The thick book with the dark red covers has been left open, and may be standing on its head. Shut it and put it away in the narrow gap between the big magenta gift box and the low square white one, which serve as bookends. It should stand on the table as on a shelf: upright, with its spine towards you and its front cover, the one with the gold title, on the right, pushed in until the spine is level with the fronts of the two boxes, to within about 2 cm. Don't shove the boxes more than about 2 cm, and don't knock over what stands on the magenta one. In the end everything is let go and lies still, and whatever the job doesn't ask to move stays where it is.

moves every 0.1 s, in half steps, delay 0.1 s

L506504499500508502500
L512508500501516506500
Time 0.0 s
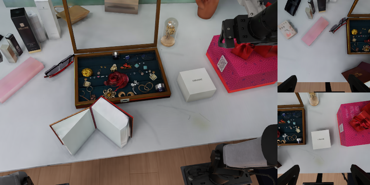C557 R571600361494588547599500512092 L410599338494588547599499514092

L522512499501532510500
L532510501504544515500
L538504500509552520500
L542500500511556520500
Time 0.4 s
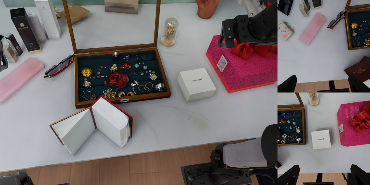C557 R571600361494588547599500512092 L413604337497590544600504498092

L542500500512558518500
L542500504512558518500
L544504504510560518500
L546504503510560518500
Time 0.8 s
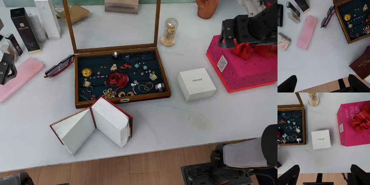C557 R571600361494588547599500512092 L418607337501590545595512473092

L546504503512560516500
L546504501512560516500
L546504501512560516500
L546502501512560516500
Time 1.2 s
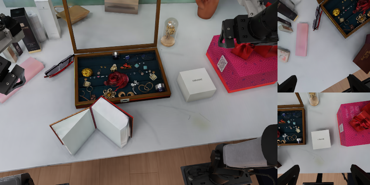C557 R571600361494588547599500512092 L424610337506590544583520448092

L546504501510560514500
L546504501510560514500
L547506499510560514500
L547506499510560514500
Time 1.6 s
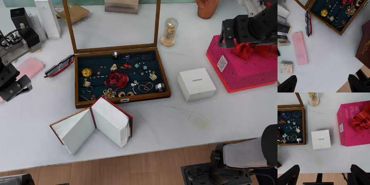C557 R571600361494588547599500512092 L429612337510590542567526430092

L547506497508560513500
L547504497508560513500
L547508497508560513500
L547512497506558513500
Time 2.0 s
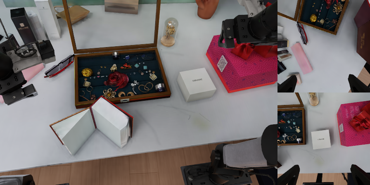C557 R571600361494588547599500512092 L435615336514591540540532414092

L547514497506558513500
L545512496506558513500
L543514498504558515500
L541516498504558515500
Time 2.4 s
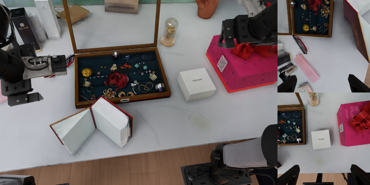C557 R571600361494588547599500512092 L440617336517591537516535408092

L541520498502556514500
L539524498502556516500
L539522498502556516500
L537522497501556518500
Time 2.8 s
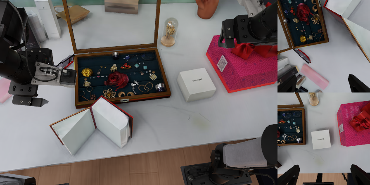C557 R571600361494588547599500512092 L447620335520592532484536408092

L525516498502540514500
L519518497500536514500
L517516496500534512500
L519518497500534514500
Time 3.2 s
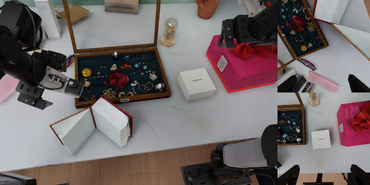C557 R571600361494588547599500512092 L451622335521593529464535413092

L512514498501526510500
L510514497501524510500
L508514497499522510500
L513516496498526512500
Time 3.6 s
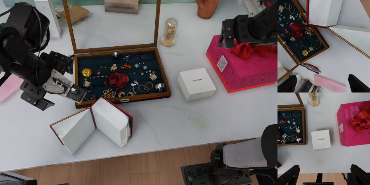C557 R571600361494588547599500512092 L453623335521594528454534418092

L515516496498526512500
L511512496499522510500
L505508497499514506500
L501506496499508504500
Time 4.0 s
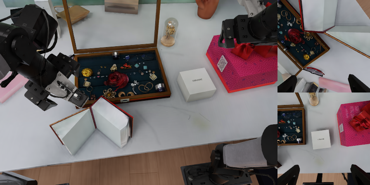C557 R571600361494588547599500512092 L456625335520595525444532424092

L501506496499506504500
L499506496
L499506496
L499504496
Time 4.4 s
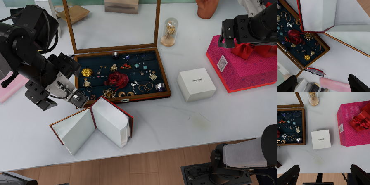C557 R571600361494588547599500512092 L456625335520595525442532425092

L499504496
L501504496
L499502496
hold
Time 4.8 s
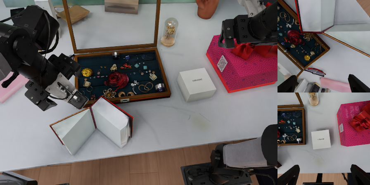C557 R571600361494588547599500512092 L456625335520595525441532426092

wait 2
L500516500
L499532504498498502500
L499558508496498501500
L501570518500498502500
L506554515507500497500
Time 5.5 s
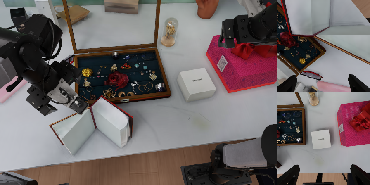C557 R571600361494588547599500512092 L455634333517597519441526424092

L509532507513500494500
L512502500518500488500
L513482492522500487500
L514472488522498485500
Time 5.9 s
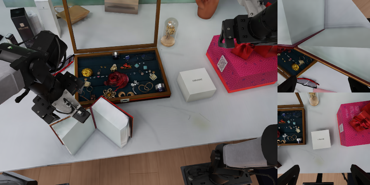C557 R571600361494588547599500512092 L455640332518596521440528425092

L516474484519498483500
L517480480512498484500
L519484479511498483500
L524484477507500481500
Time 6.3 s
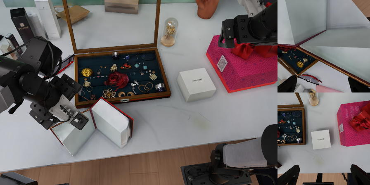C557 R571600361494588547599500512092 L455638329521594527440534427092

L528486476505500480500
L530484476501500480500
L534486475499502480500
L534488473497502479500
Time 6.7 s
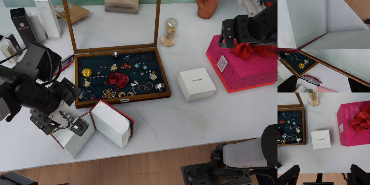C557 R571600361494588547599500512092 L457638326524593529441538429092

L535490471495502479500
L537488471495502479500
L537488471493502479500
L532488476495500481500
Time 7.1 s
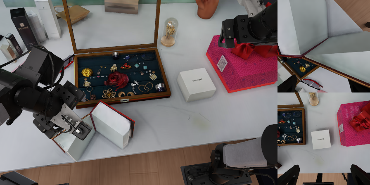C557 R571600361494588547599500512092 L461638323528592527440539430092

L530490476495500481500
L527490478495500481500
L529488478495500481500
L531486480495500481500
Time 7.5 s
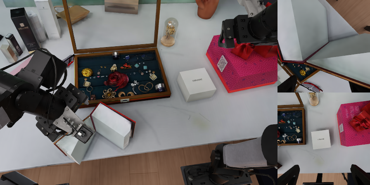C557 R571600361494588547599500512092 L463638321531592525441539429092

L531486478494502483500
L531488478494502483500
L527488482494500483500
L520488485496498483500
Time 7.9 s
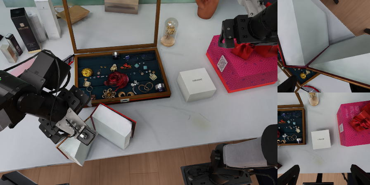C557 R571600361494588547599500512092 L465638319533592523441539430092

L516488488496498485500
L516486490498500486500
L515486492498500486500
L515486492498500486500
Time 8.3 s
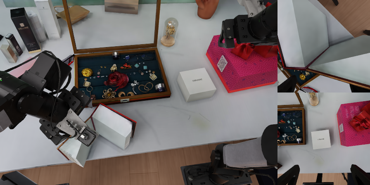C557 R571600361494588547599500512092 L466638319534591522441539429092

L513488494500498488500
L508490497499498492500
L506496501
L504498503
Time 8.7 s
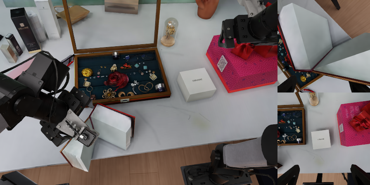C557 R571600361494588547599500512092 L467637317539590522444542429092

L501498504
L501498504
L501498504
L501498504
L499498504
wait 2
L495488505
L489476508
L491444509
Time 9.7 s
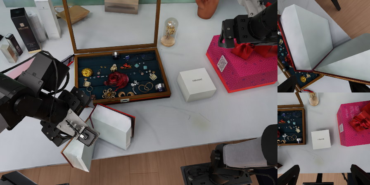C557 R571600361494588547599500512092 L467636318540589522445543428092

L492420503
L519438493480498501500
L541472482460494500500
L558510476441490502500
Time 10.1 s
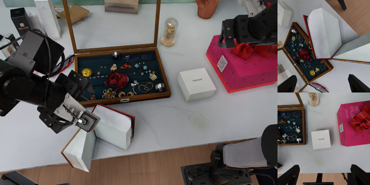C557 R571600361494588547599500512092 L471623322542588523447544428092

L569522472437486499500
L565516471442482498500
L556510474448482496500
L546506476454484497500
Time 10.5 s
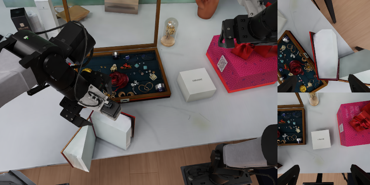C557 R571600361494588547599500512092 L481627322542591503451526417092

L528504476466488499500
L522502475469492502494
L518502476471494502494
L519502479473494502500
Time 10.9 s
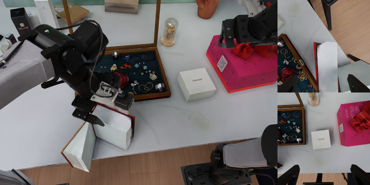C557 R571600361494588547599500512092 L488628322545589493457514411087

L517506478475496502500
L515504478477496503500
L515502480477496503500
L513502480477496503500
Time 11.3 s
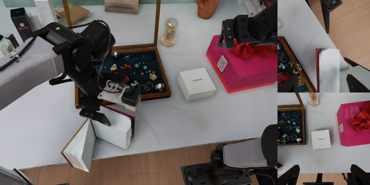C557 R571600361494588547599500512092 L491629322545588488459509409087

L511504479477498503500
L505502479481500503500
L499500480485500504500
L497498479487500504500
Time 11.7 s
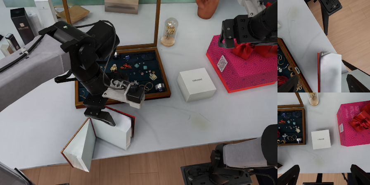C557 R571600361494588547599500512092 L493630322546587484461504408087

L495498479489500504500
L495498481489502504500
L495498481489502504500
L494500483492502503500
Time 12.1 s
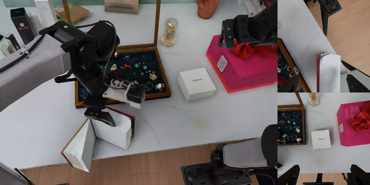C557 R571600361494588547599500512092 L493629321546587483461502408087

L496502487493502503500
L497504492
L499504496
hold
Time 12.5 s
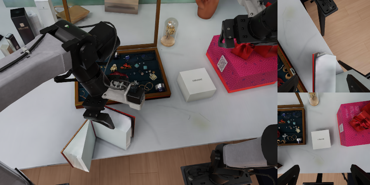C557 R571600361494588547599500512092 L493629319545587479460499408087

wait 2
L500514502
L500526500
L500544500
L500554502
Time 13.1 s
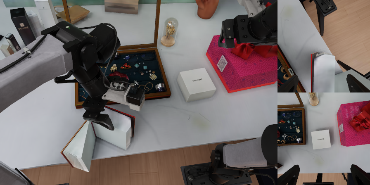C557 R571600361494588547599500512092 L492632318544587478460496408087

L505550507505500497500
L508532511507500495500
L508526513509500493500
L508526511509500493500
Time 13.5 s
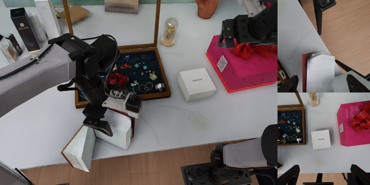C557 R571600361494588547599500512092 L492638318543587477460495408087

L505528509507500495500
L507524509507500495500
L507520509507500495500
L505522507507500495500
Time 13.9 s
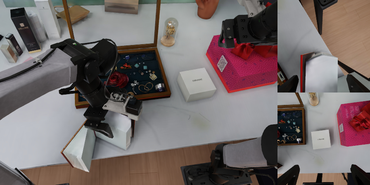C557 R571600361494588547599500512092 L492641318543587477460496408087

L505524507507500497500
L505518507507500497500
L507510509507500495500
L505508509507500497500
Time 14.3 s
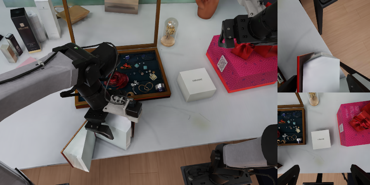C557 R571600361494588547599500512092 L492643318544587477460496408087

L503508507505500497500
L501508506
L501508504
L501506504
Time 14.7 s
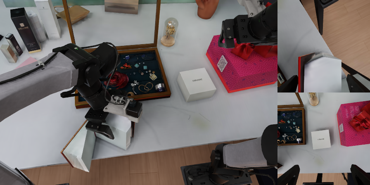C557 R571600361494588547599500512092 L492644318544587478460497408087

L501502504
L501498504
L500496502
L500496502
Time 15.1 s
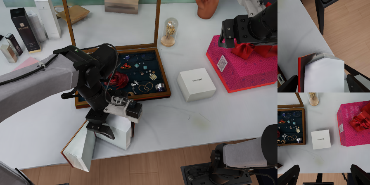C557 R571600361494588547599500512092 L493645318545587479460498408087

hold
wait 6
L500498500502500500460
L500498500500500500460
L498498500500500500460
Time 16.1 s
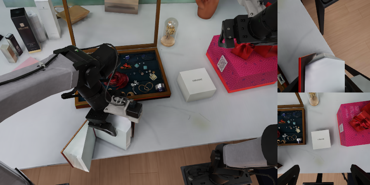C557 R571600361494588547599500512092 L493645318545587479460498408060

L498498500500500500460
L500498498502500500460
L500498498500500500460
L500482500
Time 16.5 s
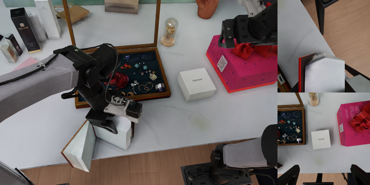C557 R571600361494588547599500512092 L493645318545587479460498408052

L498466500
L503448505501488504490
L509436509503476507490
L512446516502462512490
L512462516501452518490
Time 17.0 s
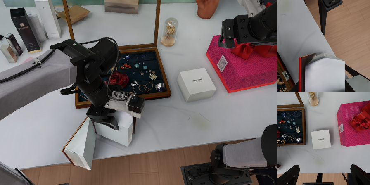C557 R571600361494588547599500512092 L494638320546587483466500406052

L509478520498446526490
L509486524498444530490
L510488530497442532490
L509496534497442534490
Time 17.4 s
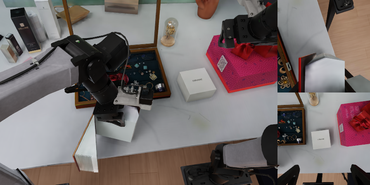C557 R571600361494588547599500512092 L497634321540591493488497401052

L507508533493440537490
L506514531493440537490
L506512531491438533490
L506510531494436529490
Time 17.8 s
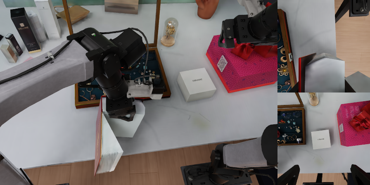C557 R571600361494588547599500512092 L500634324529596497514493401052

L506510531494436525490
L508510531497436520490
L510510532498436516490
L510508532498434514490
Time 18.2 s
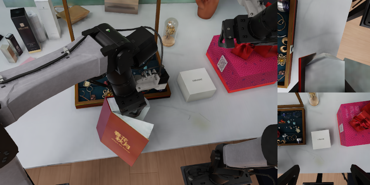C557 R571600361494588547599500512092 L502634327522597501541491409052

L513508534500434512490
L515508535503434510490
L517510535503436510490
L519508537505436509490
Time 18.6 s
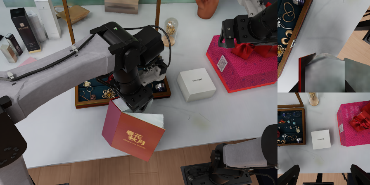C557 R571600361494588547599500512092 L505634330520598504566490425052

L519508539507434507490
L517508539509434507490
L517508539509438505490
L519506539511444506490
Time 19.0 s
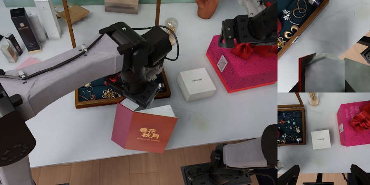C557 R571600361494588547599500512092 L508634333517598510584491447052

L515508537511450506490
L515506537511454506490
L515506537511454506490
L515506537511454508490
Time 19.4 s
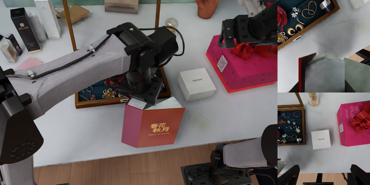C557 R571600361494588547599500512092 L510634335515598514593491466052

L510506532511466508490
L502508525509478509490
L497508520509486509490
L497506520509490509490
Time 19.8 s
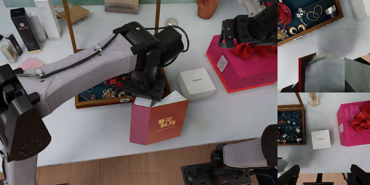C557 R571600361494588547599500512092 L511634336512598516597491477052

L499506520509492507490
L501506520509494507490
L501506518509496507490
L500504512507498505490
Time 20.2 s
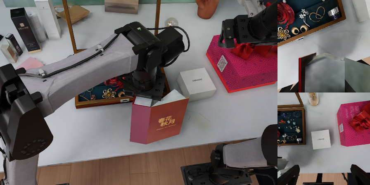C557 R571600361494588547599500512092 L511635338510598518598494479052

L499500508
L499498504
hold
hold
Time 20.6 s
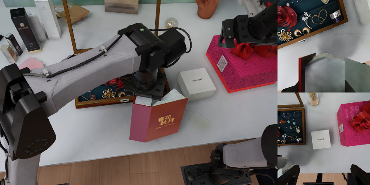C557 R571600361494588547599500512092 L511635339508598521598497480052

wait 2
L500504500506500499490
L500508500512500498490
L500514502523500497490
L500512502533500495490
L503496508542500488490
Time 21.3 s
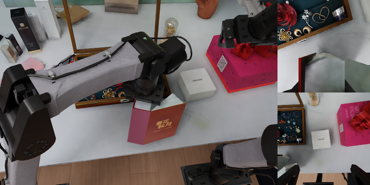C557 R571600361494588547599500512092 L510641338504597523598501479052

L508484517549500483490
L511480524543500482490
L512484526533498483490
L512490526524496485490
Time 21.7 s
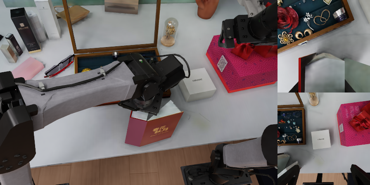C557 R571600361494588547599500512092 L510644336506593537597503477052

L507496519520498487490
L504500513518498490490
L501506510515498492490
L501506510511498494490
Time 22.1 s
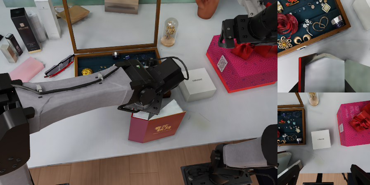C557 R571600361494588547599500512092 L511644338509590543597501477052

L499504508509498495490
L497504506507500497490
L497504504507500497490
L495504503505500497515
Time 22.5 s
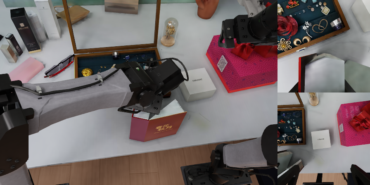C557 R571600361494588547599500512092 L511644339510589545597500478052

L495504503504500499515
L496504501504500499514
hold
L496500499
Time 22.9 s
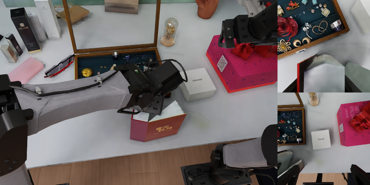C557 R571600361494588547599500512092 L511645339511587548598499478066

hold
L497486495
L495472491
L494446487
L492418483
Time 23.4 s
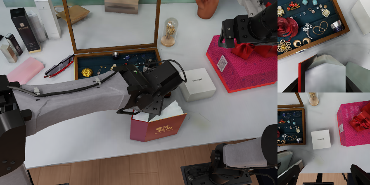C557 R571600361494588547599500512092 L511644339511587547598500478066

R488506488499502504500 L473408480500498500500
R473514476497504508500 L445416478498496502500
R470516469497506508500 L431442476495494505500
R456514457500508512500 L418458478495492507500
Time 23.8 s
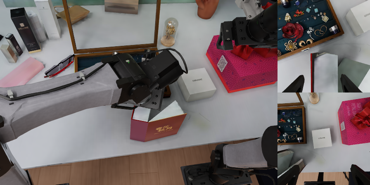C557 R569602359493589544599503511092 L508631336514586549597497477066

R451514450502512514500 L410472483495492507500
R444520443500514516500 L397480485493490509500
R443520447501518518500 L393482482493492509500
R445522449501520518500 L398480481493494509500
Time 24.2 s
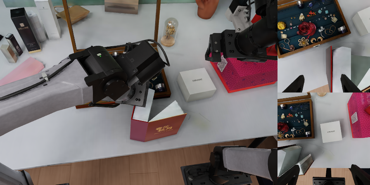C557 R559606349487590542599510509092 L495624335512585551599496483066

R446522454501522518500 L400484477493496509500
R446520454501522520500 L402484476491496509500
R448522456501524520500 L405486474491498509500
R450522456499526520500 L407488474489498508500
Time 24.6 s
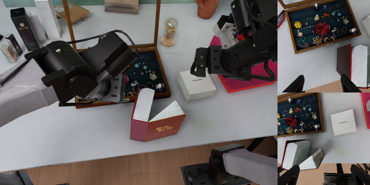C557 R550610341481590540598518505092 L482620334509585553599497488066

R449522458499526520500 L407490470487500506500
R449522460501526520500 L409490471485500506500
R451522463501528518500 L412490467485502506500
R453520463501528518500 L416490468485502506500
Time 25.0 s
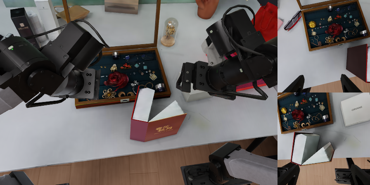C557 R539616330475589537596527499092 L465614333505584554600498494066

R456518469501530520500 L420492466485504504500
R461518474503530519500 L428494467485504504500
R474510486504528517500 L450498470486506502500
R475506490506526515500 L477504474486510502500
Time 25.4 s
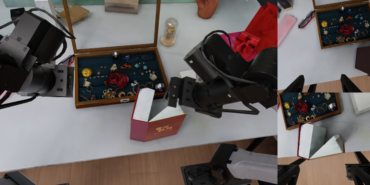C557 R532620322472589536594533493092 L451611331501585553600500498066

R479504493506524515500 L497508481486512500500
R477506491504520513500 L506508485488510498500
R483506493504518511500 L506506487490508497500
R486504498504516511500 L506504489490506497500
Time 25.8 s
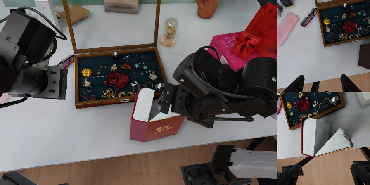C557 R528621319470588537592537487092 L450611330501586552600501496066

R488504498505514509500 L506504489490506497500
R490504501505512507500 L505502491492504497500
R488502500507510507500 L505500495
R488504500505510505500 L504498499
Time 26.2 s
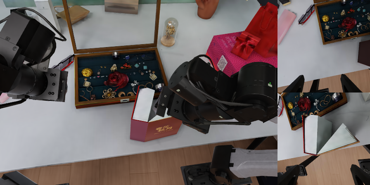C557 R525622317468587538590540483092 L451612328504588548600500493066

R492504501505508505500 L502496502
R495502505506508503500 L501498504
R499502508506506501500 L501500504
R501502508506506501500
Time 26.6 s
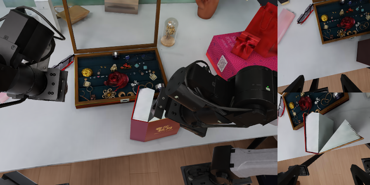C557 R524623316467586538589542482092 L451612328504588548600499493066

R501500508506504501500
R501500508506504501500
R501500506506502499500
R501500504
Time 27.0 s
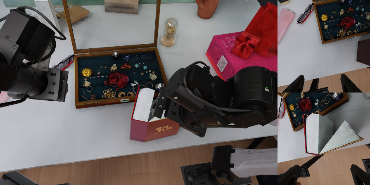C557 R524623317467586540588543481092 L451612328504588548600499493066

hold
hold
hold
hold
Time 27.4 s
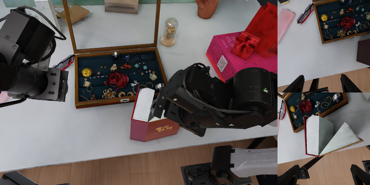C557 R524623317468585542589543481092 L451612328504588548600499493066

hold
R498518498
R498534498
R498560498
R494564499
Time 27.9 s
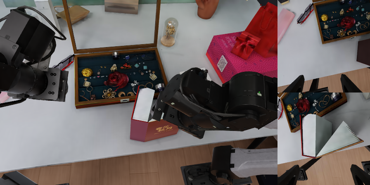C557 R525629317470586541590540481092 L451612328504588548600499493066

R492550501501500506500
R487526508501502508500
R486506516503502508500
R489500521501500508500
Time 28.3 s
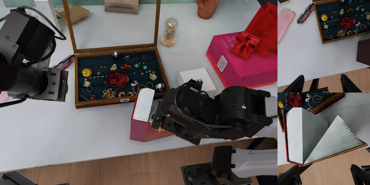C557 R525636317470586541589541481092 L451612328504588548600499493066

R493498523
R495498521
R491498517498494502500
R490500515498492502500
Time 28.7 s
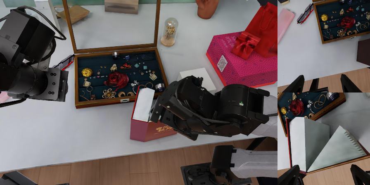C557 R525636322470585544588543478092 L451612328504588548600499493066

R488500514496492501500
R489500508496492501500
R487500508496492501500
R484500510496490501500
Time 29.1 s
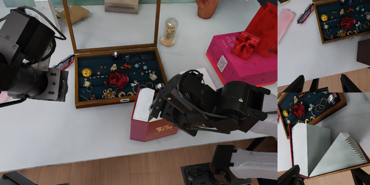C557 R525636324469584544588543479092 L451612328504588548600499493066

R486498512496492501500
R484498512497492504500
R482496512497492504500
R482494512497492504500
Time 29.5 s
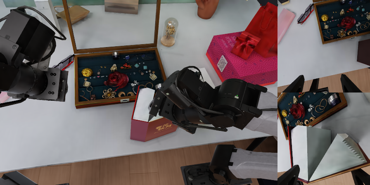C557 R524637326470585544588542479092 L451612328504588548600499493066

R485496508497494504500
R485494504497494504500
R488492500497494506500
R488492500497494504500
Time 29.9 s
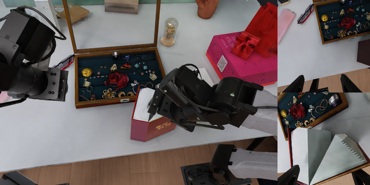C557 R524637327470585543589541479092 L451612328504588548600499493066

R488492500497494504500
R490492501497494504500
R490492501497496504500
R492490501
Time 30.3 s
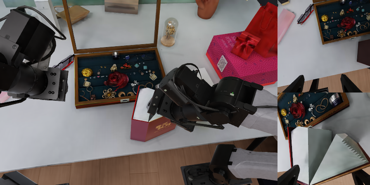C557 R523637327469585542589542480092 L451612328504588548600499493066

R492490501
R494490501
R498496502
hold
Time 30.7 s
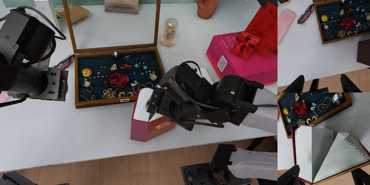C557 R522636327468585541588543481092 L451612328504588548600499493066

hold
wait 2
R499500504
R497500508
R492500515500498500500
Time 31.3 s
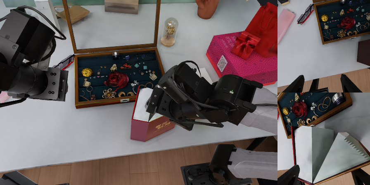C557 R522636327468585541588543480092 L451612328504588548600499493066

R485498518
R481498519
R477498519
R477498517
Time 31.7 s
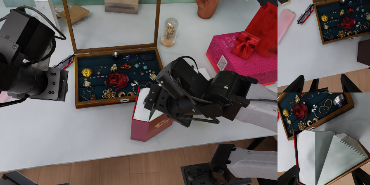C557 R520637330469586541589541480092 L451612328504588548600499493066

R476496515
R476496515
R474498514
R474498512
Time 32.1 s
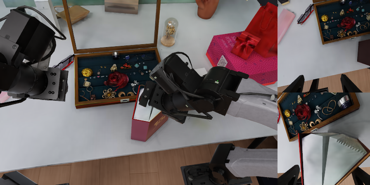C557 R517637332469586541589542481092 L451612328504588548600499493066

R474498512
R472500510502498500500
R472502510500498498500
R477510503497498481500
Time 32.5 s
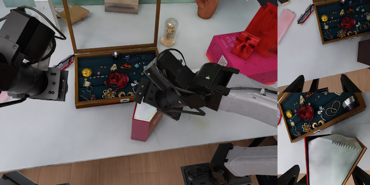C557 R514637335469586540589541481092 L451612328504588548600499493066

R483518493495500465500
R492526487492500454500
R513534482493504450500
R529532482493506452500
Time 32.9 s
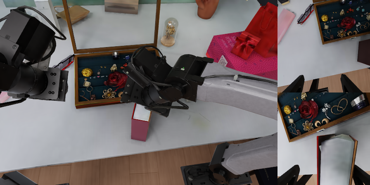C557 R507638335477590538594531483092 L451612328504588548600499493066

R531528480492506454500
R529526480492506456500
R527526480492504456500
R529524480494504461500
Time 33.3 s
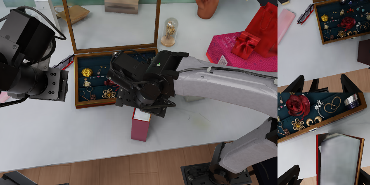C557 R506641335493594535597514482092 L451612328504588548600499493066

R529516482496504469500
R531510484499504478500
R528506486501504482500
R528506488500502484500
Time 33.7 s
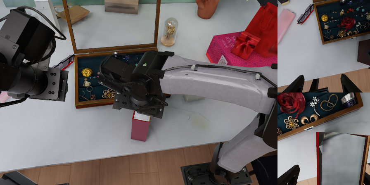C557 R506643334500594533598506481092 L451612328504588548600499493066

R528506488500502484500
R528506490500502486500
R523506493498502488500
R517506494499502490500
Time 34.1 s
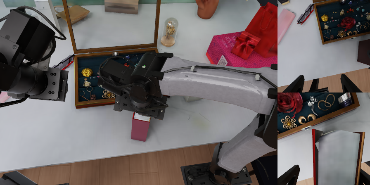C557 R508643333504594534598502480092 L451612328504588548600499493066

R511504496499500494500
R507502497
hold
hold
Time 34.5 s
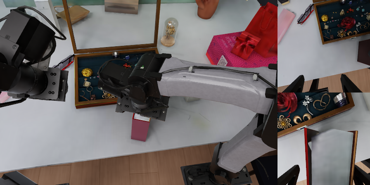C557 R510644332507594533598499480092 L451612328504588548600499493066

hold
R500500500500500500460
R500500500500500500460
R502500500500500500460
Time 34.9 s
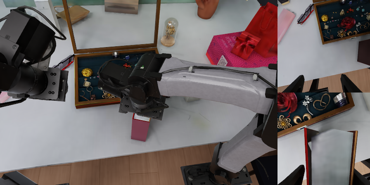C557 R510644332508594533598499480054 L451612328504588548600499493066

R498500500500500502460
R498500500500500502460
R498500502500500502460
R498484500
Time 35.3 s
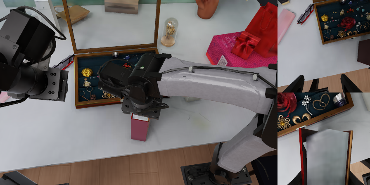C557 R510644332508594533598499480054 L451612328504588548600499493066

R498468500
R510436501
R521406505500496502490
R543402510501492504490
R567412510499488504490
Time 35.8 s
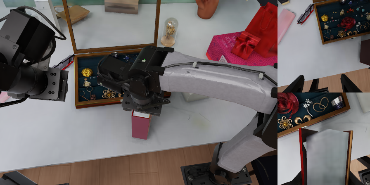C557 R511636333508594533598499481054 L451612328504588548600499493066

R590422509500486502490
R564444503500488500490
R562462503498484500490
R566474506498482500490
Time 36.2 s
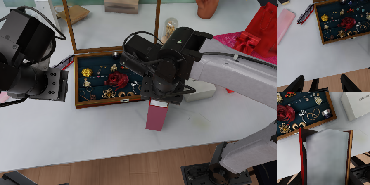C557 R522627334507594534599499484054 L451612328504588548600499493066

R583476510500482502490
R568478506502482502490
R564478503500478502490
R564482507499476504490
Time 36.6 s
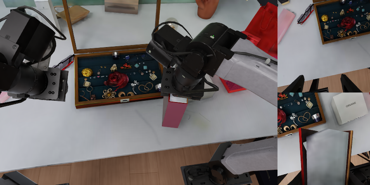C557 R535625336506594534599498488054 L451612328504588548600499493066

R575484511499478504490
R554482506501478504490
R547480507503474505490
R551482509501472504490
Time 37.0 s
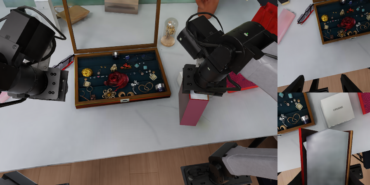C557 R548623337506595532600496493054 L451612328504588548600499493066

R557482512503476507490
R562480515505474507490
R561484513505468507490
R549486513505468507490
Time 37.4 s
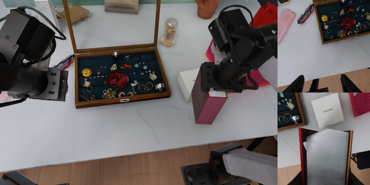C557 R560622339505595530600497495054 L451612328504588548600499493066

R548488515507466507490
R550490519509464507490
R545488523511468508490
R549490527511466506490
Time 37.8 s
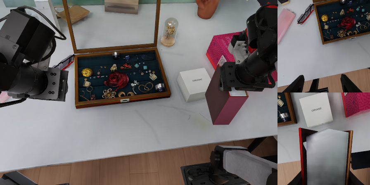C557 R575623338503596528600496500054 L451612328504588548600499493066

R552492532511462508490
R557490537513466508490
R535482535517470507490
R526474540521470505490
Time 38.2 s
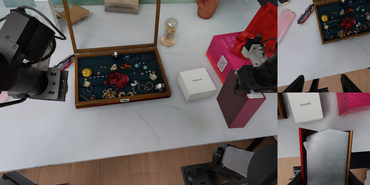C557 R584626338499597523600499507054 L451612328504588548600499493066

R524470542523472505490
R532472543521478505490
R531476539520480503490
R523476538522482503490
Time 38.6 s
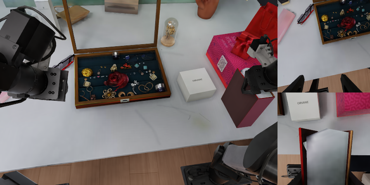C557 R590626339496597523599501515054 L451612328504588548600499493066

R519474537522484503490
R517472539522488503490
R516472541522488503490
R517474539522490503490
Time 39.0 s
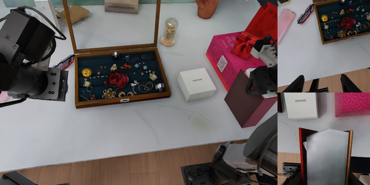C557 R593626340494597523598501520054 L451612328504588548600499493066

R517474537522490503490
R513474536522492503490
R507472537524492501490
R503472537522494501490
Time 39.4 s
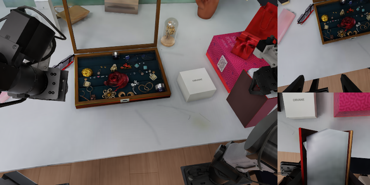C557 R595627340493597522598502521054 L451612328504588548600499493066

R501470536522494501490
R503472537522496501490
R503470537522496501490
R501476533520496503490
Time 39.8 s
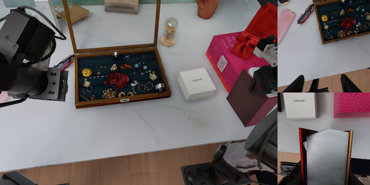C557 R595625341493597525597501523054 L451612328504588548600499493066

R502484527516498502490
R502492516510498501490
R501496510
R501498504
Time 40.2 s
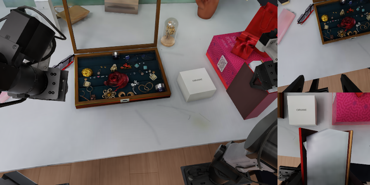C557 R595623344492595531597501524054 L451612328504588548600499493066

hold
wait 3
R496500514
R494502529
R488504557500502502490
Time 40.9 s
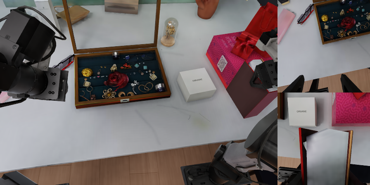C557 R596623345491594532597501524054 L451612328504588548600499493066

R481506574
R482506584
R483504587500508498490
R485504587500510498490
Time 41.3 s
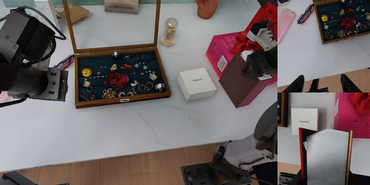C557 R592624359488594532596503528054 L451612328504588548600499493066

R487506587501510496490
R487506587501510496490
R487506587499510496490
R492514572499508496490
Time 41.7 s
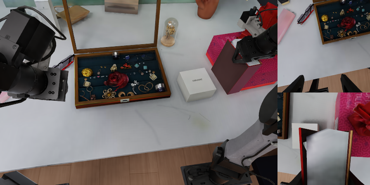C557 R588625373487594532596504527054 L451612328504588548600499493066

R494522558501508494490
R500534530499508494490
R502542514499508494490
R503554505497506493490
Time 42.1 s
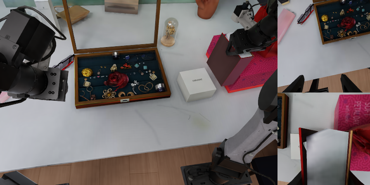C557 R587628380487593534596504526054 L451612328504588548600499493066

R500566498495506495490
R501564496497506493490
R502560500499504494490
R502552502501504492490
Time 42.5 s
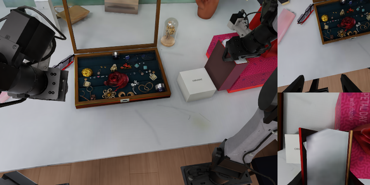C557 R587637379487594531597505525054 L451612328504588548600499493066

R502544502501504492490
R502540502501504492490
R498538498501504494490
R498528498499504494490
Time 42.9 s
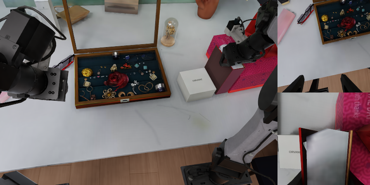C557 R587642380487594532597505525054 L451612328504588548600499493066

R499518496499504494490
R499510496499504494490
R499512494499504494490
R497512492497504495519
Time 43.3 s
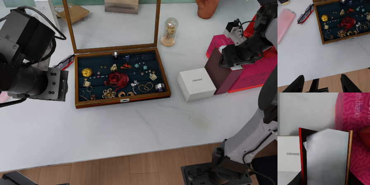C557 R588644381487593534597504525054 L451612328504588548600499493066

R497512492497502495519
R497510490497502495517
R498510486495502495500
R500506486494502497500
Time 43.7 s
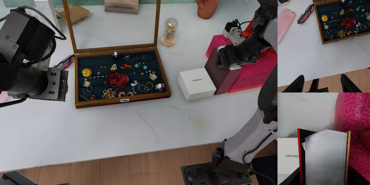C557 R587645381489594533597503524071 L451612328504588548600499493066

R501498492
R501486490
R502474486
R503454480
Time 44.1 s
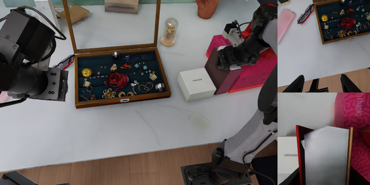C557 R587645380491594534597501524071 L451612328504588548600499493066

R506436475
R511422455
R516420434
R517436426493498503500
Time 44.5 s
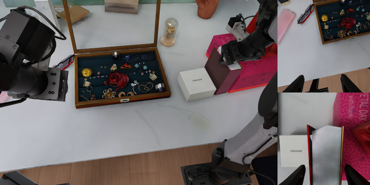C557 R588636378492593536597500523071 L451612328504588548600499493066

R512456433492496503500
R502474446491494505500
R500484458493494505500
R501484464495494505500
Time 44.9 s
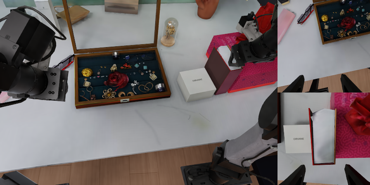C557 R590629370493594534598499522071 L451612328504588548600499493066

R501484468497494506500
R498486471497494508500
R496486473497494508500
R496486473497494508500
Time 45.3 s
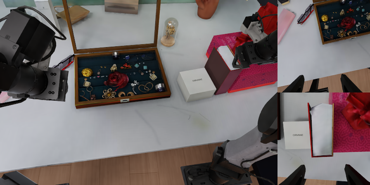C557 R592627366494594535598498522071 L451612328504588548600499493066

R493488477497494508500
R492488483497494508500
R492492489497496508500
R493492491499496508500
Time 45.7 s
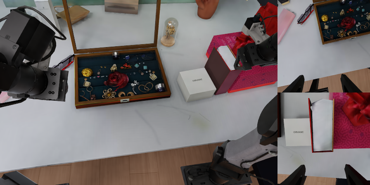C557 R592627364494594533597498522071 L451612328504588548600499493066

R493492493499496508500
R493492493499496508500
R495492495499496506500
R496494497
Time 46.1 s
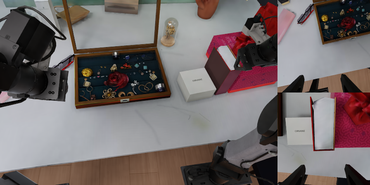C557 R592626363492594533597500523071 L451612328504588548600499493066

hold
hold
hold
hold
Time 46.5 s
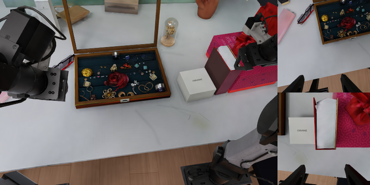C557 R591625363490594533597502524071 L451612328504588548600499493066

hold
R502502502
R502502502
R502502502
R502504502
R502504502
R500504502
R500504502
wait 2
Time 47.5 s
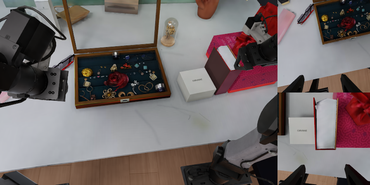C557 R591625363490594533597502524071 L451612328504588548600499493066

hold
hold
hold
hold
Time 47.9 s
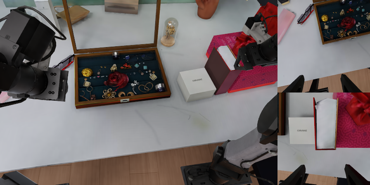C557 R591625363490594533597502524071 L451612328504588548600499493066

hold
hold
hold
hold
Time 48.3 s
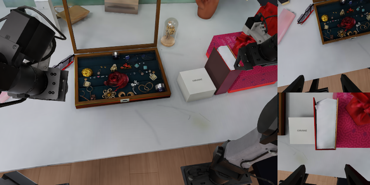C557 R591625363490594533597502524071 L451612328504588548600499493066

done
